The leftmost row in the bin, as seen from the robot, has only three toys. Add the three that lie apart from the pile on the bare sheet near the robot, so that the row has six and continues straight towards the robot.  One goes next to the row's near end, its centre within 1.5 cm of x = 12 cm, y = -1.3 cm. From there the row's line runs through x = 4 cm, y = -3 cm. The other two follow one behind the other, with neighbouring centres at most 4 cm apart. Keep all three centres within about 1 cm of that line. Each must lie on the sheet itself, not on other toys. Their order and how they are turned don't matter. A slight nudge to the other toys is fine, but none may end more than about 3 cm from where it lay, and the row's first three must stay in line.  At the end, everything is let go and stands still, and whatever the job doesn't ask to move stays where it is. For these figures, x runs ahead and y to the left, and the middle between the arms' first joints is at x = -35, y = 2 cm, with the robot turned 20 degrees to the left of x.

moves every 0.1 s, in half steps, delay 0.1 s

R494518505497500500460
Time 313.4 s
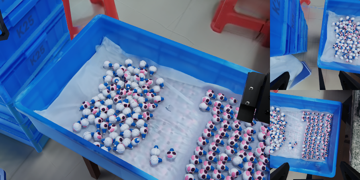C555 R557592301517589543594499466092 L429592349516588544593502462092

R487534510494500499460
R464580519487498502468
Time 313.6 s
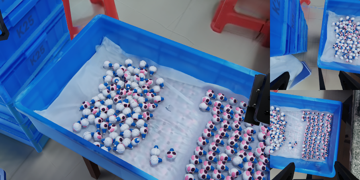C555 R557594301516589542594499466062 L429592349516588544593502462092

R446610528482498503487
R433628530478500504493
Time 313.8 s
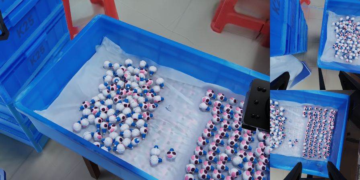C555 R553602303512592537595500469044 L429592349516588544593502462092

R434626532481502504500
R440626537482504503500
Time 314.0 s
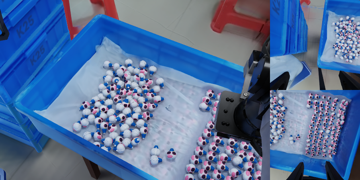C555 R545614304508595529596500473040 L429592349516588544593502462092

R441638538479506505500
R437646539476506505500
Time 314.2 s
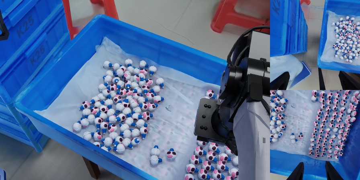C555 R539625306506597522597500475040 L429592349516588544593502462092

R434646539476506505500
R441632534479506505500
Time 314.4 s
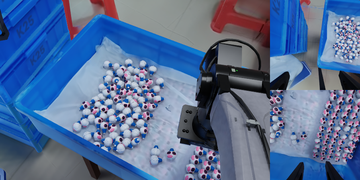C555 R533637308503599513597500476040 L429592349516588544593502462092

R444620529481506504500
R460588520485506504500
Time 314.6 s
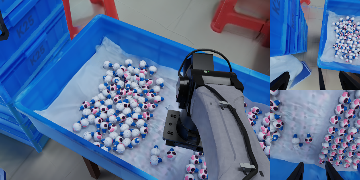C555 R528649311501600506597500477040 L429592349516588544593502462092

R470564510487504502500
R484532502491504502500
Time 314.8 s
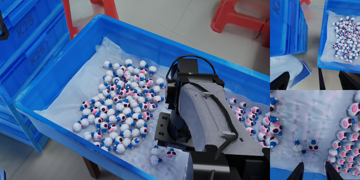C555 R525656313501600502597500476040 L429592349516588544593502462092

R489516496494504502500
R492506493
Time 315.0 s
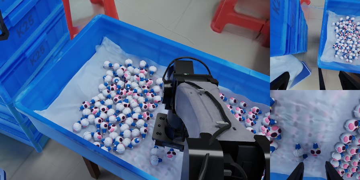C555 R524658314501600501597499476040 L429592349516588544593502462092

R493504490
R492504489
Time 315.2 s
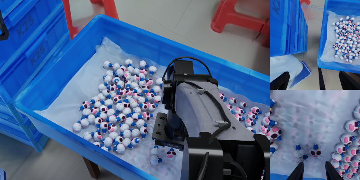C555 R524658314501600502597499475040 L429592349516588544593502462092

R492504489
R493504488
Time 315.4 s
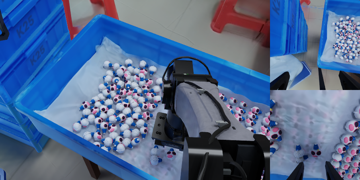C555 R524658314501600502597499475040 L429592349516588544593502462092

R496504488
R499504488
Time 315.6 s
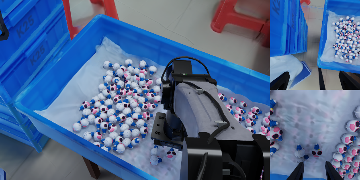C555 R524658314501600502597499475040 L429592349516588544593502462092

R499504488
R499504488
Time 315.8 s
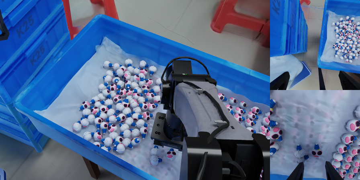C555 R524659314501600501597499474040 L429592349516588544593502462092

R498502491
R500502493
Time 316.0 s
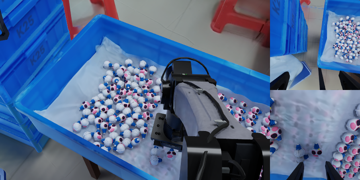C555 R524659314501600500597499474040 L429592349516588544593502462092

R499502496
hold
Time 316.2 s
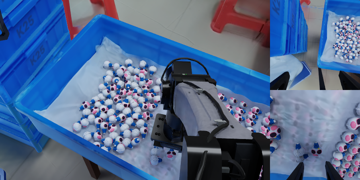C555 R524659313501600500597499474040 L429592349516588544593502462092

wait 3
R502510499503494500500
R502522499503490500500
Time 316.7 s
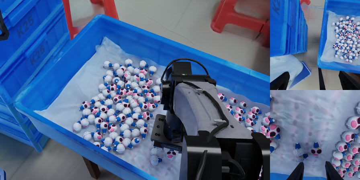C555 R524659313501600499597499475040 L429592349516588544593502462092

R503528500503488500500
R504526512507486500500
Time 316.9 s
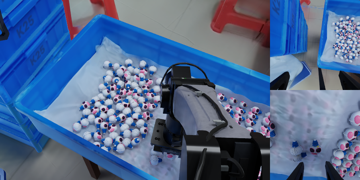C555 R524661310501600496597498476040 L429592349516588544593502462092

R504522519510488500500
R505518521510492500500
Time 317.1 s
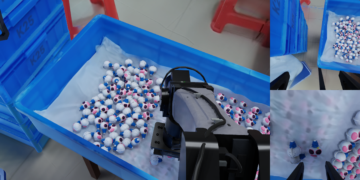C555 R524663309501600495598498478040 L429592349516588544593502462092

R505516524510494500500
R505516524510496500500
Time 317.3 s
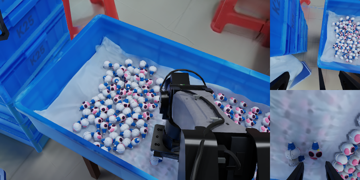C555 R524665309501600495598498480040 L429592349516588544593502462092

R505514521510496500500
R504512519510496500500
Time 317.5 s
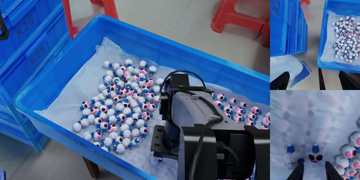C555 R524666309501600495598498480040 L429592349516588544593502462092

R504510519510498500500
R504510519510498500500
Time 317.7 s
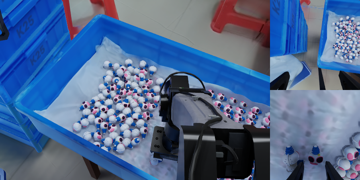C555 R524667309501600496598498480040 L429592349516588544593502462092

R504508519507498500500
R504506519507498500500
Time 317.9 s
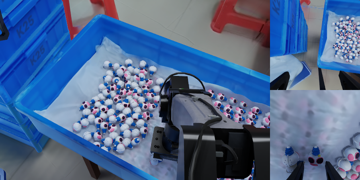C555 R524668309501600496598499480040 L429592349516588544593502462092

R504506519507498500500
R505506521507498500500
R505506521507498500500
R505506521507498500500
R505506516507498500500
R503506518507498500500
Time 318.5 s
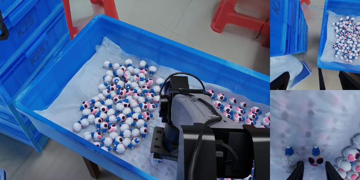C555 R524668309501600496598499481040 L429592349516588544593502462092

R502506516507498500500
R502506516507498500500
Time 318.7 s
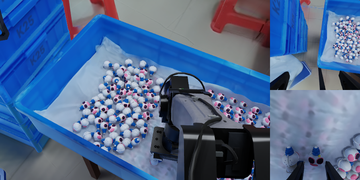C555 R524668309501600496598499481040 L429592349516588544593502462092

R502506516507500500500
R502506516507500500500
R502506516507500500500
R502506516507500500500
R504506515507500500500
R504506515507500500500
R506502525507500500500
R511500534
R511502534507500500500
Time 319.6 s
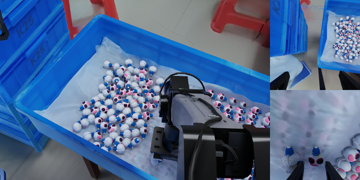C555 R524668309501600496598499482040 L429592349516588544593502462092

R509504533507500500500
R508498524507500500500
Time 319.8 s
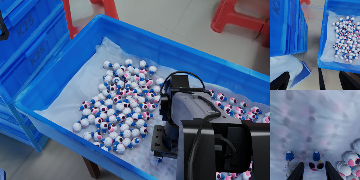C555 R524669311500600496598499482040 L429592349516588544593502462092

R508488524509500498500
R508484524509500498500
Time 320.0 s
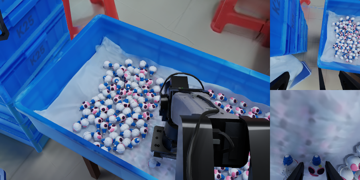C555 R524670311500600496598499482040 L429592349516588544593502462092

R508484521507500500500
R508484521507500500500
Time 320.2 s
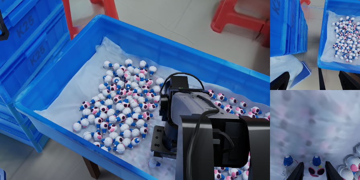C555 R524670311500600496598499482040 L429592349516588544593502462092

R508484521507500500500
R506486518507500500500
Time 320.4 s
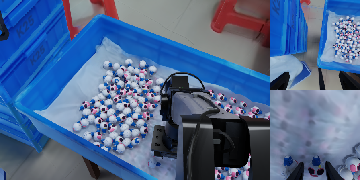C555 R524670312500600497598499482040 L429592349516588544593502462092

R504488512
R502492506
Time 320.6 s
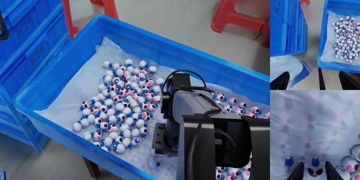C555 R525669313500600498598499482040 L429592349516588544593502462092

R501492504
R501494504
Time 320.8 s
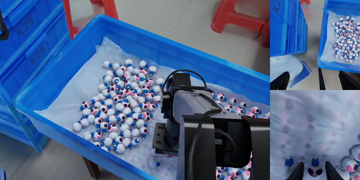C555 R525669314500600498598499482040 L429592349516588544593502462092

R501494504
R500494503
R500494503
R500494503
R500494503
R500496503
R500496503
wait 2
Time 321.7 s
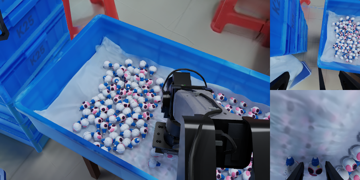C555 R525669314500600499598499482040 L429592349516588544593502462092

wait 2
R499498496
R500498490
R500500487
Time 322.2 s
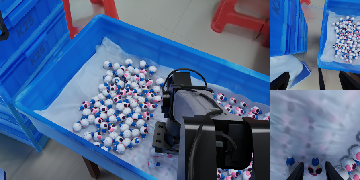C555 R525668314501600499598499482040 L429592349516588544593502462092

R499504481
R499510478
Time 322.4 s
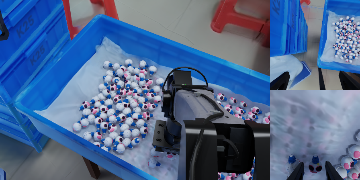C555 R525667315501600501598500482040 L429592349516588544593502462092

R499514478494500499500
R499516478493500500500
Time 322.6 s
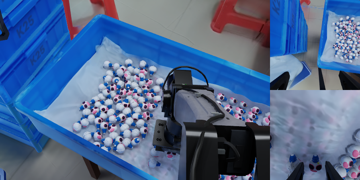C555 R525666315501600502598500482040 L429592349516588544593502462092

R499516478493500500500
R499516478493500500500
R499516478493500500500
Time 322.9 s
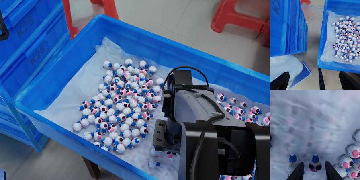C555 R525667315501600502598500482040 L429592349516588544593502462092

R499514481494500499500
R500510487
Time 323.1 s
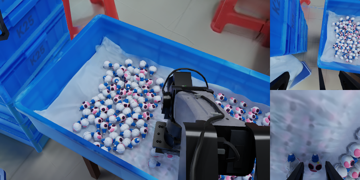C555 R525667313501600500598500482040 L429592349516588544593502462092

R500506493
hold
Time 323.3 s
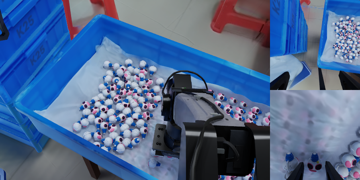C555 R525668312501600499598499482040 L429592349516588544593502462092

hold
hold
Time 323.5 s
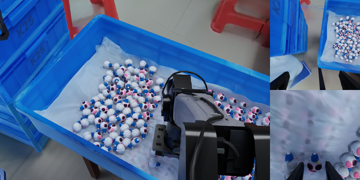C555 R525668312501600499598499482040 L429592349516588544593502462092

hold
R500502500500500500471
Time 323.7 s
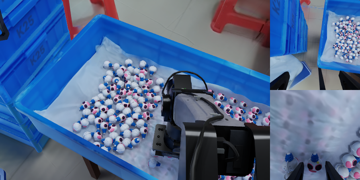C555 R525668312501600500598499482040 L429592349516588544593502462092

R500500500500500500471
R500500500500500500486
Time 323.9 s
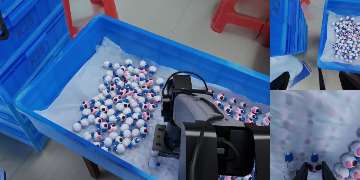C555 R525668312501600500598499482024 L429592349516588544593502462092

R500500500498500501489
R500500500498500501489
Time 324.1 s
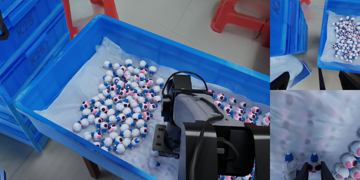C555 R525668312501600499598499482023 L429592349516588544593502462092

R500500500500500500489
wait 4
R499492498497500500490
R499484496
R499470496
R499456496
R510446513498496501490
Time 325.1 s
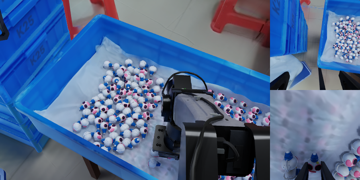C555 R525668311500600498598499482023 L429592349516588544593502462092

R521440529500490500490
R548448562500476500490
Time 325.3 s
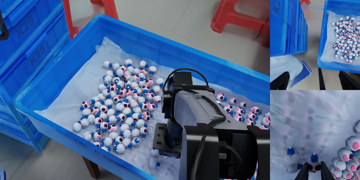C555 R525664312500600498598499483023 L429592349516588544593502462092

R572462576497464500490
R585486589493454500490
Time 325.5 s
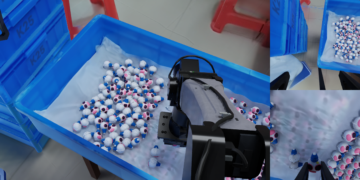C555 R529659319501600502599500487023 L429592349516588544593502462092

R586504586488446501490
R576510576487444502490
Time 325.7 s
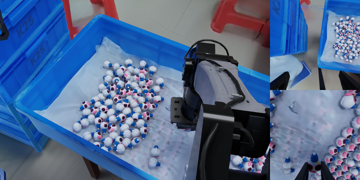C555 R537657328501600504600499495023 L429592349516588544593502462092

R570508570488446501490
R550514548491456502490
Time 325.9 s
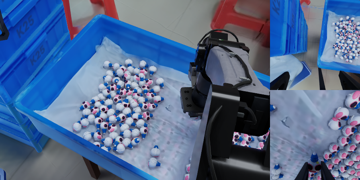C555 R544658336501600503600499507023 L429592349516588544593502462092

R535524531491466502490
R516538508490478503490
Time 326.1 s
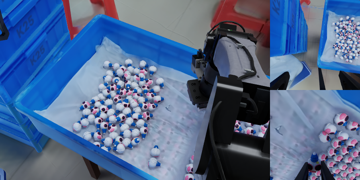C555 R548658342502600504599498517023 L429592349516588544593502462092

R507544500491486502490
R502546496493492500490
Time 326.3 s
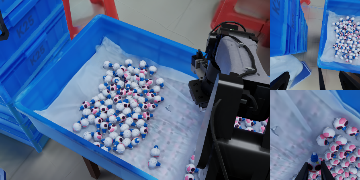C555 R549660343501600502598498522023 L429592349516588544593502462092

R503548498496496501490
R502552496494496502490
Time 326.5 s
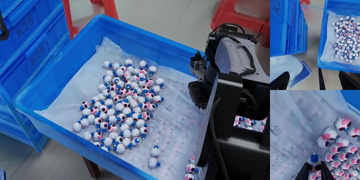C555 R549661343501600502597498524022 L429592349516588544593502462092

R504552495494498502490
R504546495494498502490
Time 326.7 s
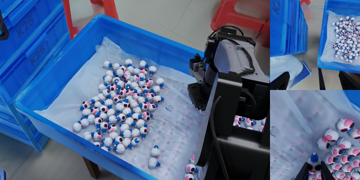C555 R549663343501600502597499524022 L429592349516588544593502462092

R502540493494498502490
R502534496494498502490
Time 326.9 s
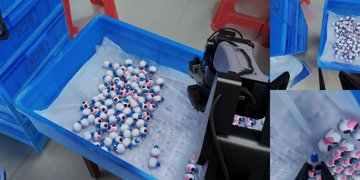C555 R549664342501600502597499524022 L429592349516588544593502462092

R502532493494498502490
R502530493494500502490
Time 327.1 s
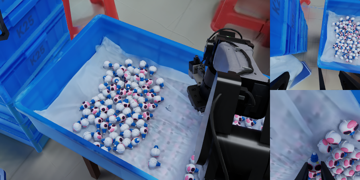C555 R549665343501600502597499524022 L429592349516588544593502462092

R502528493
R502528493494500502490
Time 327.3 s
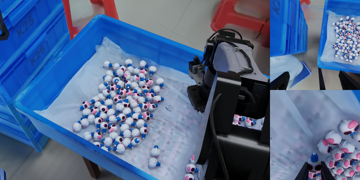C555 R549665343501600502597499525022 L429592349516588544593502462092

R502528493494500502490
R502526493
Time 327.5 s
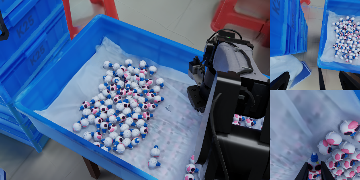C555 R549666343501600501597499524022 L429592349516588544593502462092

R501516494
R502506499
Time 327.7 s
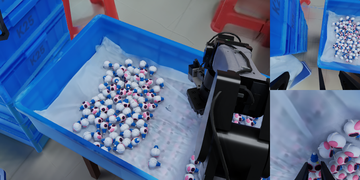C555 R549668342500600499597500524022 L429592349516588544593502462092

hold
hold
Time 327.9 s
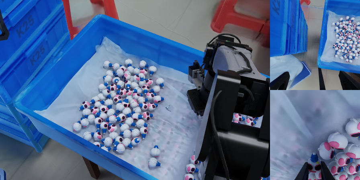C555 R549669342500600499597500524022 L429592349516588544593502462092

hold
R498498501500500500518
R498498501500500500518
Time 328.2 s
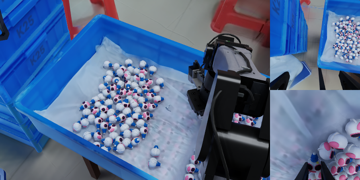C555 R549669342500600499597500525025 L429592349516588544593502462092

R498498501500500500513
R500496500
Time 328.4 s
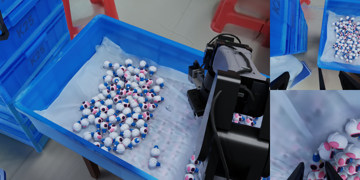C555 R549669342500600499597500525039 L429592349516588544593502462092

R499488498
R498480497
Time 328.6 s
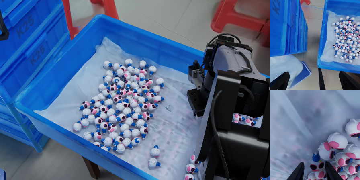C555 R549669342500600499597500525039 L429592349516588544593502462092

R498464497497500500500
R498446497
R499432498
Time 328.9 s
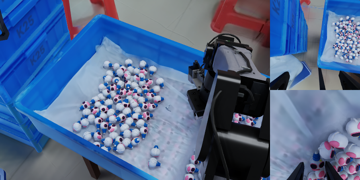C555 R549668341500600498597500525039 L429592349516588544593502462092

R499430498
R498436497500500500500
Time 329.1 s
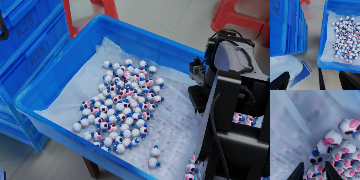C555 R550665342500600498597500525039 L429592349516588544593502462092

R498440497502500499500
R483452487504502499500
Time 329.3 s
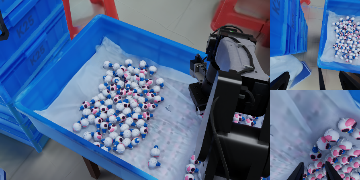C555 R550663342500600498597501525039 L429592349516588544593502462092

R467460479506504498500
R426466448508510497500
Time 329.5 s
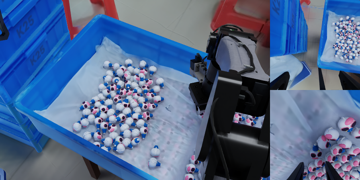C555 R549662341500600496597501524039 L429592349516588544593502462092

R393470430510516497500
R369472420512520496500
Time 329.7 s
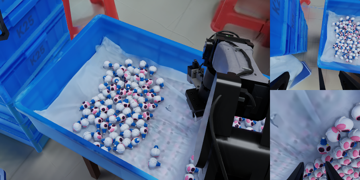C555 R544663334499600494597502523039 L429592349516588544593502462092

R366476427516524495500
R382482435518526497500
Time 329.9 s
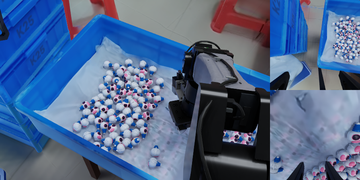C555 R533663326499600493598502522039 L429592349516588544593502462092

R395486439516528498500
R423484460514526499500
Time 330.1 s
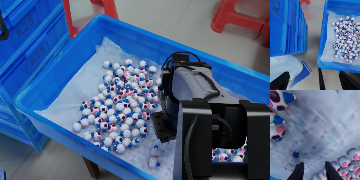C555 R523663318500600493598501518039 L429592349516588544593502462092

R444482474514524499500
R469480495513518500500
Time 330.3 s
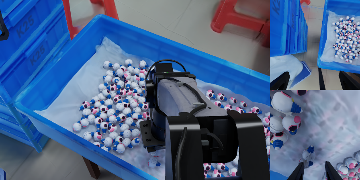C555 R517664314501600494599500515039 L429592349516588544593502462092

R484480502512514499500
R490478507510510500500
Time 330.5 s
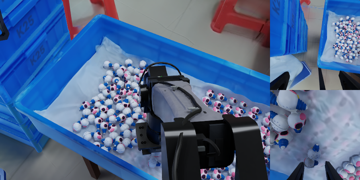C555 R515664313501600494599500511039 L429592349516588544593502462092

R492478506510506500500
R491478504510504500500
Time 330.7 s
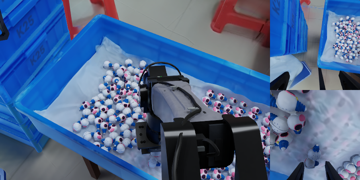C555 R515664313501600495600500509039 L429592349516588544593502462092

R491478504510502500500
R492482503508502501500
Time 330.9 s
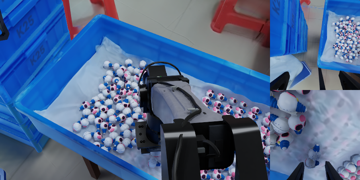C555 R514663313501600496600499508039 L429592349516588544593502462092

R498488501
hold
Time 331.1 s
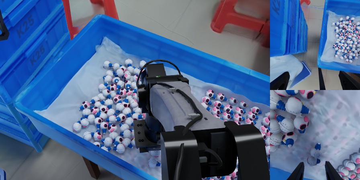C555 R514661314501600499600499508039 L429592349516588544593502462092

hold
hold
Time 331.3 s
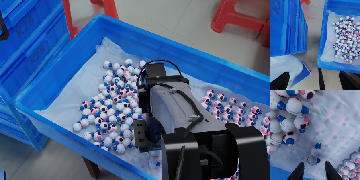C555 R514661314501600499600499507039 L429592349516588544593502462092

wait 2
R502510506502500499508
R504522509502500499508
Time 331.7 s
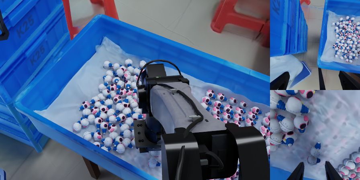C555 R514661314501600499600499507041 L429592349516588544593502462092

R506530508502500499505
R506536505
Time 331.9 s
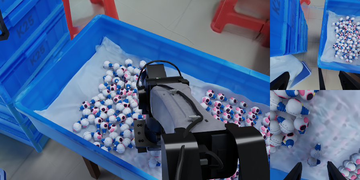C555 R514662314500600501600500507047 L429592349516588544593502462092

R504538502
R503538500
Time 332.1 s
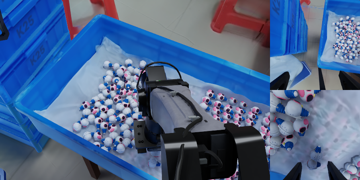C555 R513663314500600502600500507048 L429592349516588544593502462092

R503536498494498499500
R504534495492498499500
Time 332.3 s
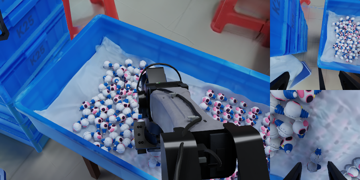C555 R513664315500600503600500507048 L429592349516588544593502462092

R504530495492498499500
R504526495492498499500
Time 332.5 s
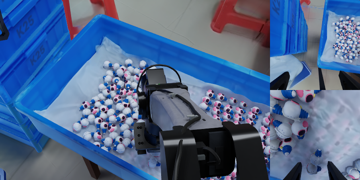C555 R513665315500600503600500507048 L429592349516588544593502462092

R504524495492498499500
R504524495492498499500
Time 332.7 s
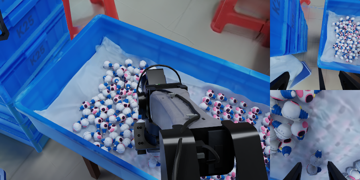C555 R513666315500600503600500507048 L429592349516588544593502462092

R504524495492498499500
R504518495
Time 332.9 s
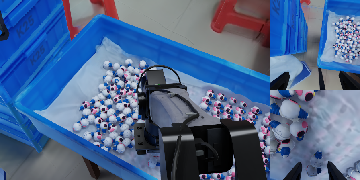C555 R513667314500600501600500507048 L429592349516588544593502462092

R504508499
R503500500
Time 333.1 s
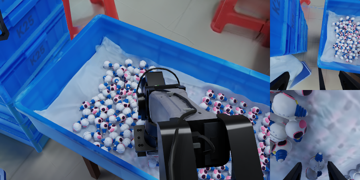C555 R514668314501600499600499507048 L429592349516588544593502462092

hold
hold
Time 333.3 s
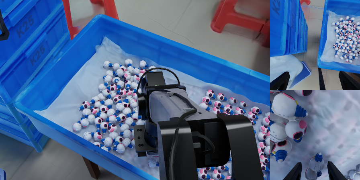C555 R514668314501600499600499508048 L429592349516588544593502462092

hold
R501500502500500500463
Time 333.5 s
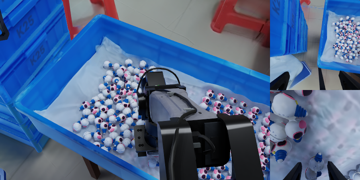C555 R514668314501600499600499508048 L429592349516588544593502462092

R500500500500500500463
R500500500500500500481
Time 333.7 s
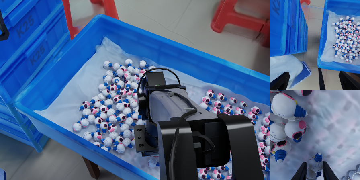C555 R514668314501600499600499508026 L429592349516588544593502462092

R500500500500500500491
R500500500500500500491
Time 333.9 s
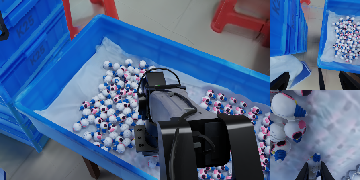C555 R514668314501600499600499508021 L429592349516588544593502462092

R500500500500500500490
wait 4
R500492497
R500484497
R499470496497500500490
R501456494
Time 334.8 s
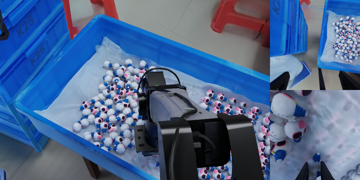C555 R514668314501600499600499508021 L429592349516588544593502462092

R514444505
R527438517
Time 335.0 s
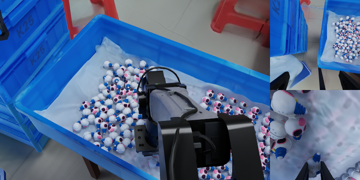C555 R514667313501600497600499508021 L429592349516588544593502462092

R561440539
R586448553
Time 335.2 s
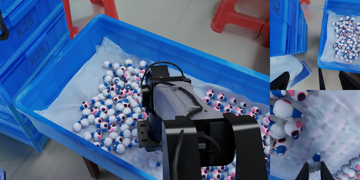C555 R517664316501600498600500507021 L429592349516588544593502462092

R604466560
R604486557496494501490
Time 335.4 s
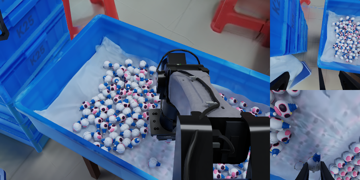C555 R525659322501600501600499505021 L429592349516588544593502462092

R593496548493492500490
R583494545496490501490
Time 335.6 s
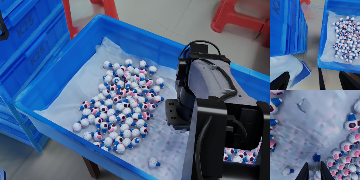C555 R534660328501600501600499503021 L429592349516588544593502462092

R559498536497490500490
R541506525497492500490
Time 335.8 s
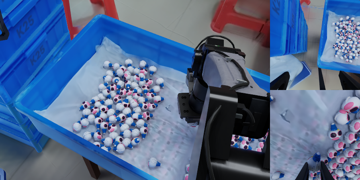C555 R542660332501600501600499504021 L429592349516588544593502462092

R516518508496492501490
R504526502496494501490
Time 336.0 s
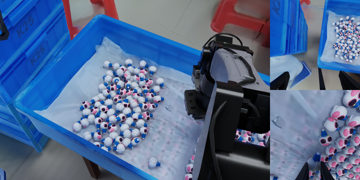C555 R545661334501600501600499505021 L429592349516588544593502462092

R500526500
R501528502
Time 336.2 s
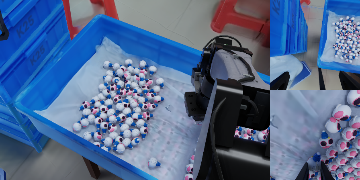C555 R545663334500600500600500507021 L429592349516588544593502462092

R500530500
R499530496
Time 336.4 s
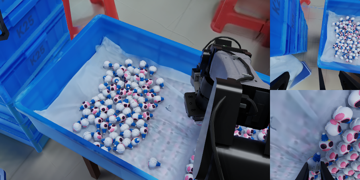C555 R545665335501600500600499507021 L429592349516588544593502462092

R499526496
R499518496
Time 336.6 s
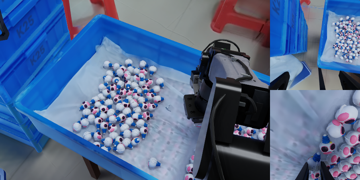C555 R545666334500600500600500507021 L429592349516588544593502462092

R499512498
R500510497
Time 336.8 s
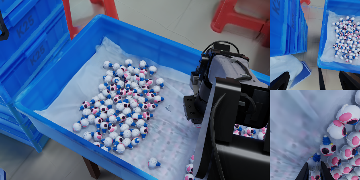C555 R545667334501600500600499507021 L429592349516588544593502462092

R499508496
R499508496
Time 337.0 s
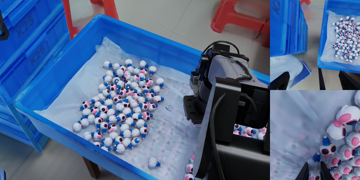C555 R545667335501600501600499507021 L429592349516588544593502462092

R498508494
R499508496
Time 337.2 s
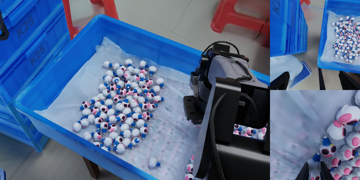C555 R545668334501600500600499507021 L429592349516588544593502462092

R499506496
hold
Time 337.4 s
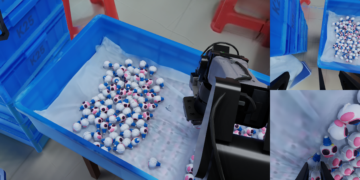C555 R545668334500600500600500508021 L429592349516588544593502462092

hold
hold
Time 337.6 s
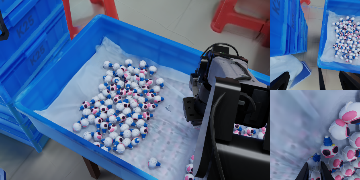C555 R545669334500600500600500508021 L429592349516588544593502462092

hold
R500498500498500501519
R500498500498500501519
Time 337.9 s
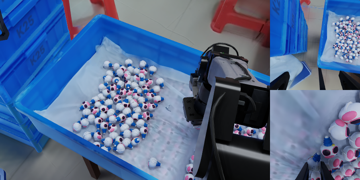C555 R545669334500600500600500508024 L429592349516588544593502462092

R500498500498500501513
R500494500
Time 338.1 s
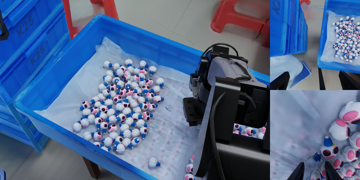C555 R545669334500600499600500508039 L429592349516588544593502462092

R499486498
R499478498
R499460498497500500500
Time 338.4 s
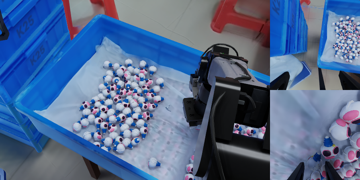C555 R545669334500600499600500508039 L429592349516588544593502462092

R499444498
R500432503
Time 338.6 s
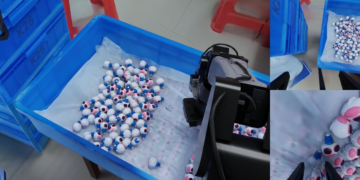C555 R545668333500600498600500508039 L429592349516588544593502462092

R498430501
R498432501
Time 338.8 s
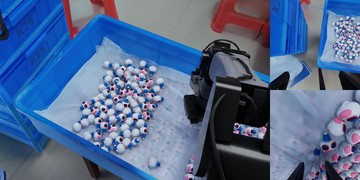C555 R545665334500600497600501508039 L429592349516588544593502462092

R500436503506500498500
R485448494507490500500
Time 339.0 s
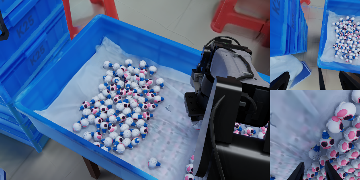C555 R545663334499600496600501508039 L429592349516588544593502462092

R470456483509480498500
R433464453508456501500
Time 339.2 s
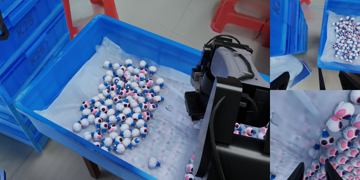C555 R545662333499600496600501509039 L429592349516588544593502462092

R400476429507434502500
R376484420508418504500
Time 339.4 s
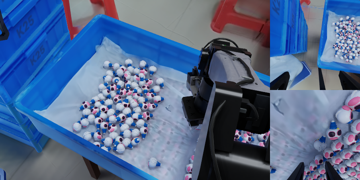C555 R541662327499600494598502518039 L429592349516588544593502462092

R372486425512412506500
R384488434513418508500
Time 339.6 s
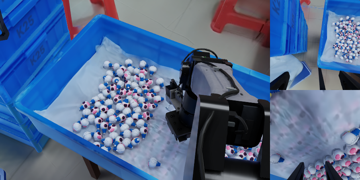C555 R531662319499600491592504539039 L429592349516588544593502462092

R394490441513424510500
R419488461513442510500
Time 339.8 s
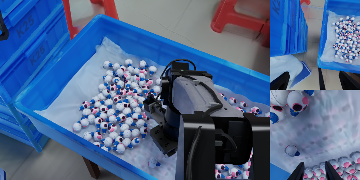C555 R522663312500600491582505557039 L429592349516588544593502462092

R438488474512456509500
R462484493512474509500
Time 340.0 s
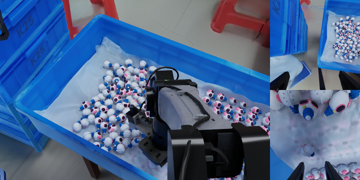C555 R517663307500600491572506569039 L429592349516588544593502462092

R476484501510486507500
R482484506510494507500
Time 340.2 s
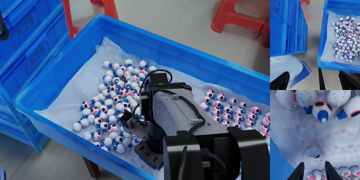C555 R515663306500600491567506574039 L429592349516588544593502462092

R482484503509496506500
R484482502509496506500
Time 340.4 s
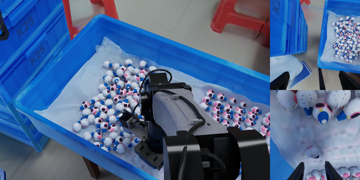C555 R515663307500600492567506574039 L429592349516588544593502462092

R484482502508496507500
R484484502508498507500
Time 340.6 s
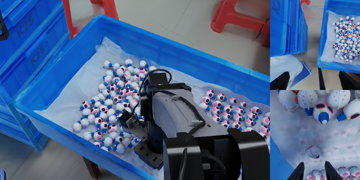C555 R514663307500600493566505575039 L429592349516588544593502462092

R488492501504498505500
R494498499
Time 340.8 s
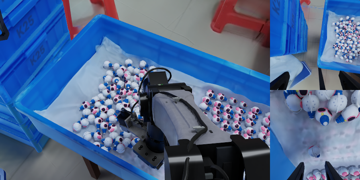C555 R513661307498600495566505575039 L429592349516588544593502462092

hold
hold
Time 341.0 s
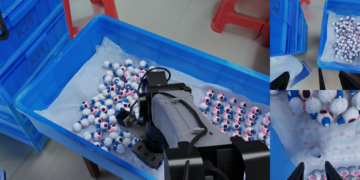C555 R513661307497600496565505575039 L429592349516588544593502462092

hold
R501512502500500500509
R501524504502500499509
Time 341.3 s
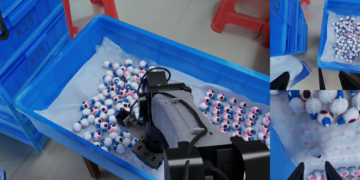C555 R513661307497600496565505576041 L429592349516588544593502462092

R501532504502500499505
R501536504
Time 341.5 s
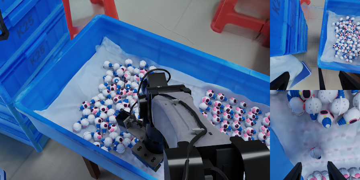C555 R513662307497600496565505576047 L429592349516588544593502462092

R501534504
R501536502
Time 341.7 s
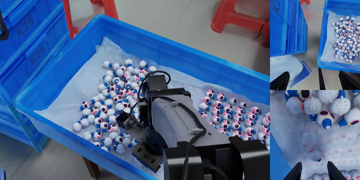C555 R513664307497600498565504576047 L429592349516588544593502462092

R502532499
R500530497494500499500
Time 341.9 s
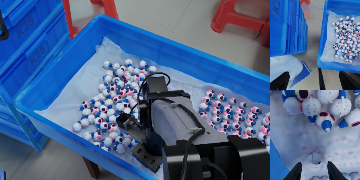C555 R513665307497600498565503576047 L429592349516588544593502462092

R500524497494500499500
R500522497493500498500
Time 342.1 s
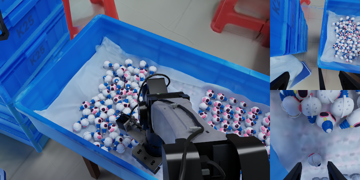C555 R513666307497600499565503576047 L429592349516588544593502462092

R501518494493500498500
R501518494493500498500
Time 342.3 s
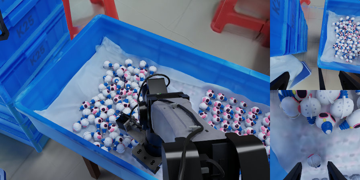C555 R513666308497600499565503576047 L429592349516588544593502462092

R501518494494500499500
R502516496494502499500
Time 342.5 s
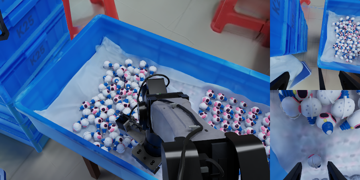C555 R512666308497600498565503576047 L429592349516588544593502462092

R502514496
R502508496
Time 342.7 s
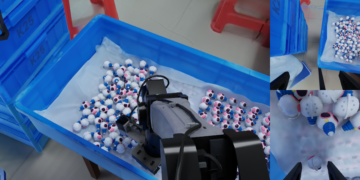C555 R513668307497600497565504576047 L429592349516588544593502462092

hold
hold
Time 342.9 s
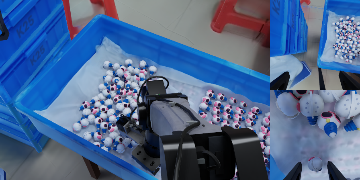C555 R513668307497600496565505576047 L429592349516588544593502462092

hold
hold
R502500499499500498464
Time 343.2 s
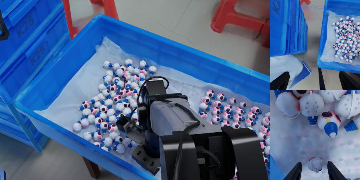C555 R513668307497600496565505576047 L429592349516588544593502462092

R500500500499500498464
R500500500499500498481
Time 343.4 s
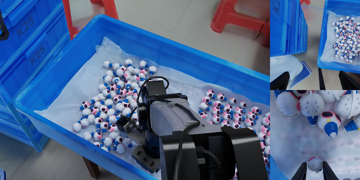C555 R513668307497600496565505576025 L429592349516588544593502462092

R501500502500500500491
R501500502500500500491
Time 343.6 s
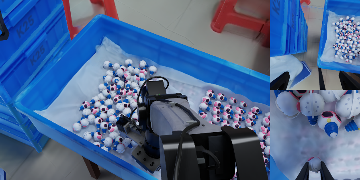C555 R513668307497600496565505576021 L429592349516588544593502462092

R500500500499500498491
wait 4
R502492499
R502484496
R503470498497500500490
R503456498
R517446513500514500490
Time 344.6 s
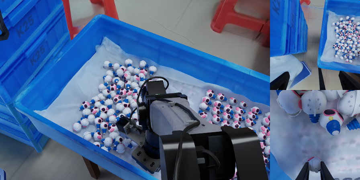C555 R513668306497600494565506576021 L429592349516588544593502462092

R529442523502526499490
R561446545503560498490
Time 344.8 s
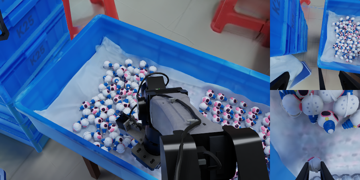C555 R513665307497600494567507574021 L429592349516588544593502462092

R590454561503588498490
R608470569502608496490
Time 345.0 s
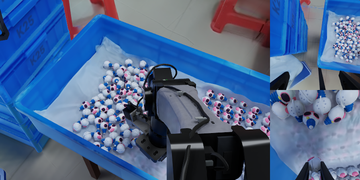C555 R517661312497600496576505564021 L429592349516588544593502462092

R610486568498614497490
R598490562498608497490
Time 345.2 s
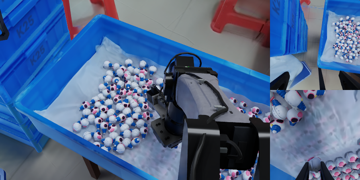C555 R526660318496600498591504541021 L429592349516588544593502462092

R591490559499602496490
R569496543502582496490
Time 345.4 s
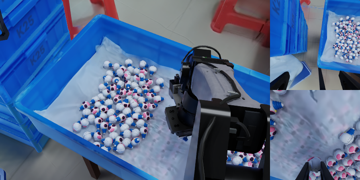C555 R533660324496600498599504515021 L429592349516588544593502462092

R553502531502562496490
R531514515500538497490
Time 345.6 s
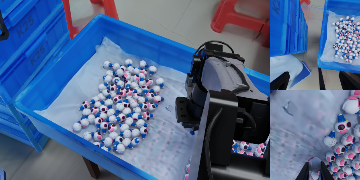C555 R538661328497600499600503495021 L429592349516588544593502462092

R522520513503522498490
R518520514505514496490
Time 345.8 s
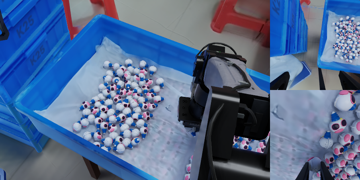C555 R539663328496600497599503486021 L429592349516588544593502462092

R518522514508508497490
R516522508505506496490
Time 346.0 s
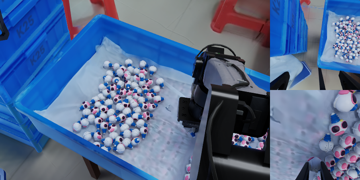C555 R539665329496600498599503484021 L429592349516588544593502462092

R515524504505504496490
R514520499503504498490
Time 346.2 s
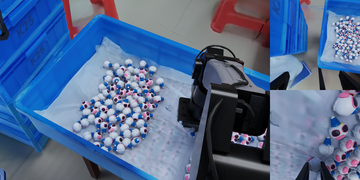C555 R539666329496600498599503484021 L429592349516588544593502462092

R514514499
R516508501
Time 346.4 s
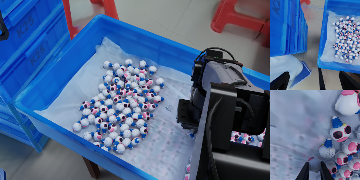C555 R539668329496600498599503484021 L429592349516588544593502462092

R516506501
R514504499
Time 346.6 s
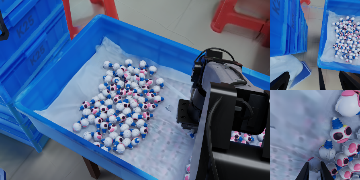C555 R539668329496600499599503484021 L429592349516588544593502462092

R513504498
R512504499
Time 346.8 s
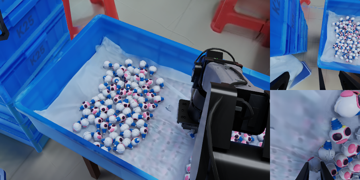C555 R540668329497600499599503483021 L429592349516588544593502462092

R507500500
R506498501
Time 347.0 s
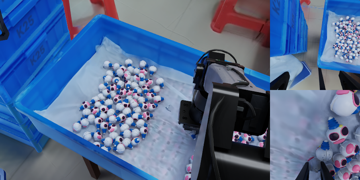C555 R541669329497600499598503482021 L429592349516588544593502462092

hold
R503496500
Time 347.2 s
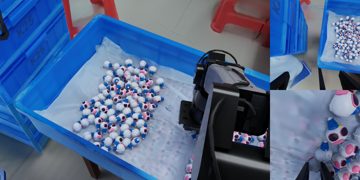C555 R541669329497600500598503482021 L429592349516588544593502462092

hold
hold
hold
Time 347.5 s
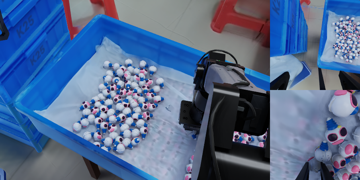C555 R541669329497600500598503482021 L429592349516588544593502462092

hold
R500496500500500500520
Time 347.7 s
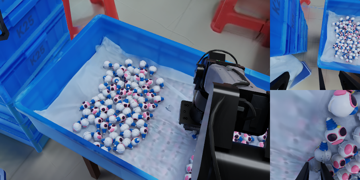C555 R541669329497600500598503482021 L429592349516588544593502462092

R500496500500500500520
R500496500500500500513
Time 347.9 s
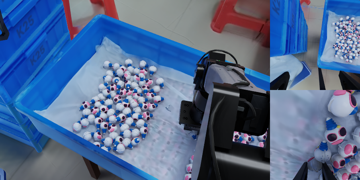C555 R541669329497600499598503482033 L429592349516588544593502462092

R499496498
R499490498
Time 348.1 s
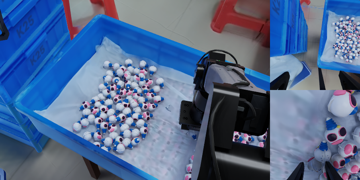C555 R541669329497600499598503482039 L429592349516588544593502462092

R499484496
R499470496497500500500
R500456493
R500430493
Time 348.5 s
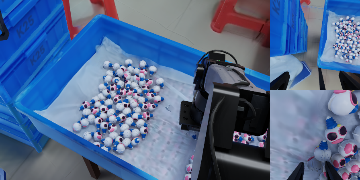C555 R541669328497600498598502482039 L429592349516588544593502462092

R500406500500500500500
R501382504
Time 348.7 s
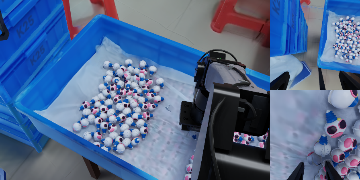C555 R541666327497600496598502482039 L429592349516588544593502462092

R501370502
R498380494
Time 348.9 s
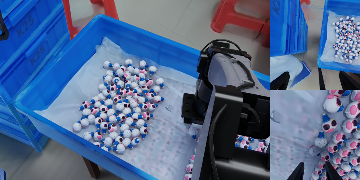C555 R541658329497600498598502482039 L429592349516588544593502462092

R497390490498500501500
R497418490498500501500
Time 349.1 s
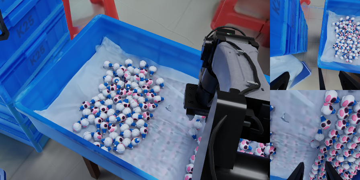C555 R542650330498600499598502482039 L429592349516588544593502462092

R497440490500500500500
R497458490
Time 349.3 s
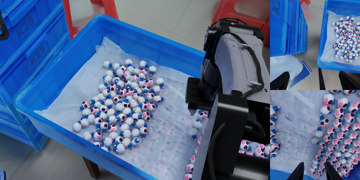C555 R542646330498600499598502482039 L429592349516588544593502462092

R498466494
R499466498
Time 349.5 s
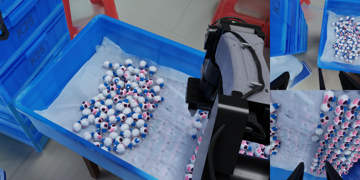C555 R542645329497600497598502482039 L429592349516588544593502462092

R500466503
R500466503506502498500
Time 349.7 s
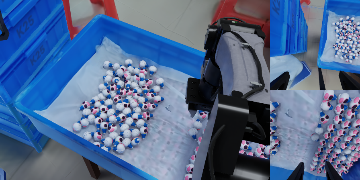C555 R542645329497600497598502482039 L429592349516588544593502462092

R500466503507502500500
R500472503
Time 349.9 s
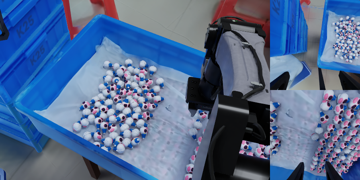C555 R542644329497600497598502482039 L429592349516588544593502462092

R498482501
R498494501
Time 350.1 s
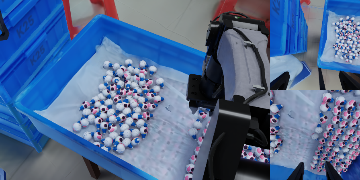C555 R542641329498600500598502482039 L429592349516588544593502462092

hold
R497504500
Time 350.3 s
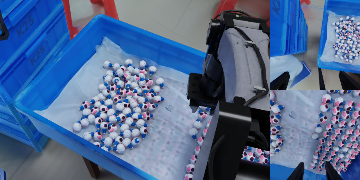C555 R542641329498600500598502482039 L429592349516588544593502462092

R498504501
R498504501
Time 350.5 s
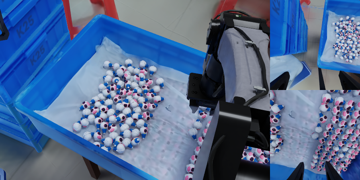C555 R542641329498600500598502481039 L429592349516588544593502462092

R498504501
R498504501
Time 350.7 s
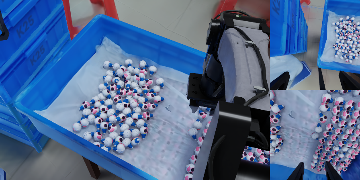C555 R542641329498600500598502481039 L429592349516588544593502462092

hold
hold
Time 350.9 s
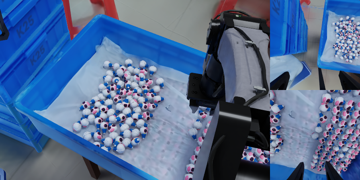C555 R542641329498600500598502481039 L429592349516588544593502462092

hold
hold
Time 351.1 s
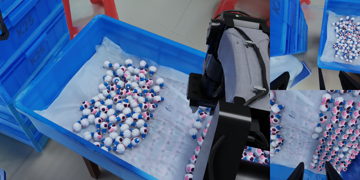C555 R542641329498600500598502481039 L429592349516588544593502462092

hold
hold
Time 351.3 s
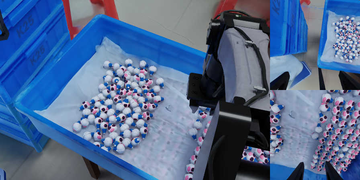C555 R542641329498600500598502481039 L429592349516588544593502462092

hold
hold
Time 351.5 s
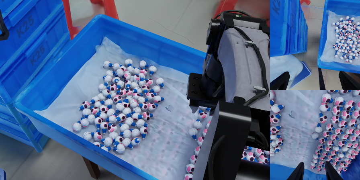C555 R542641329498600500598502481039 L429592349516588544593502462092

done
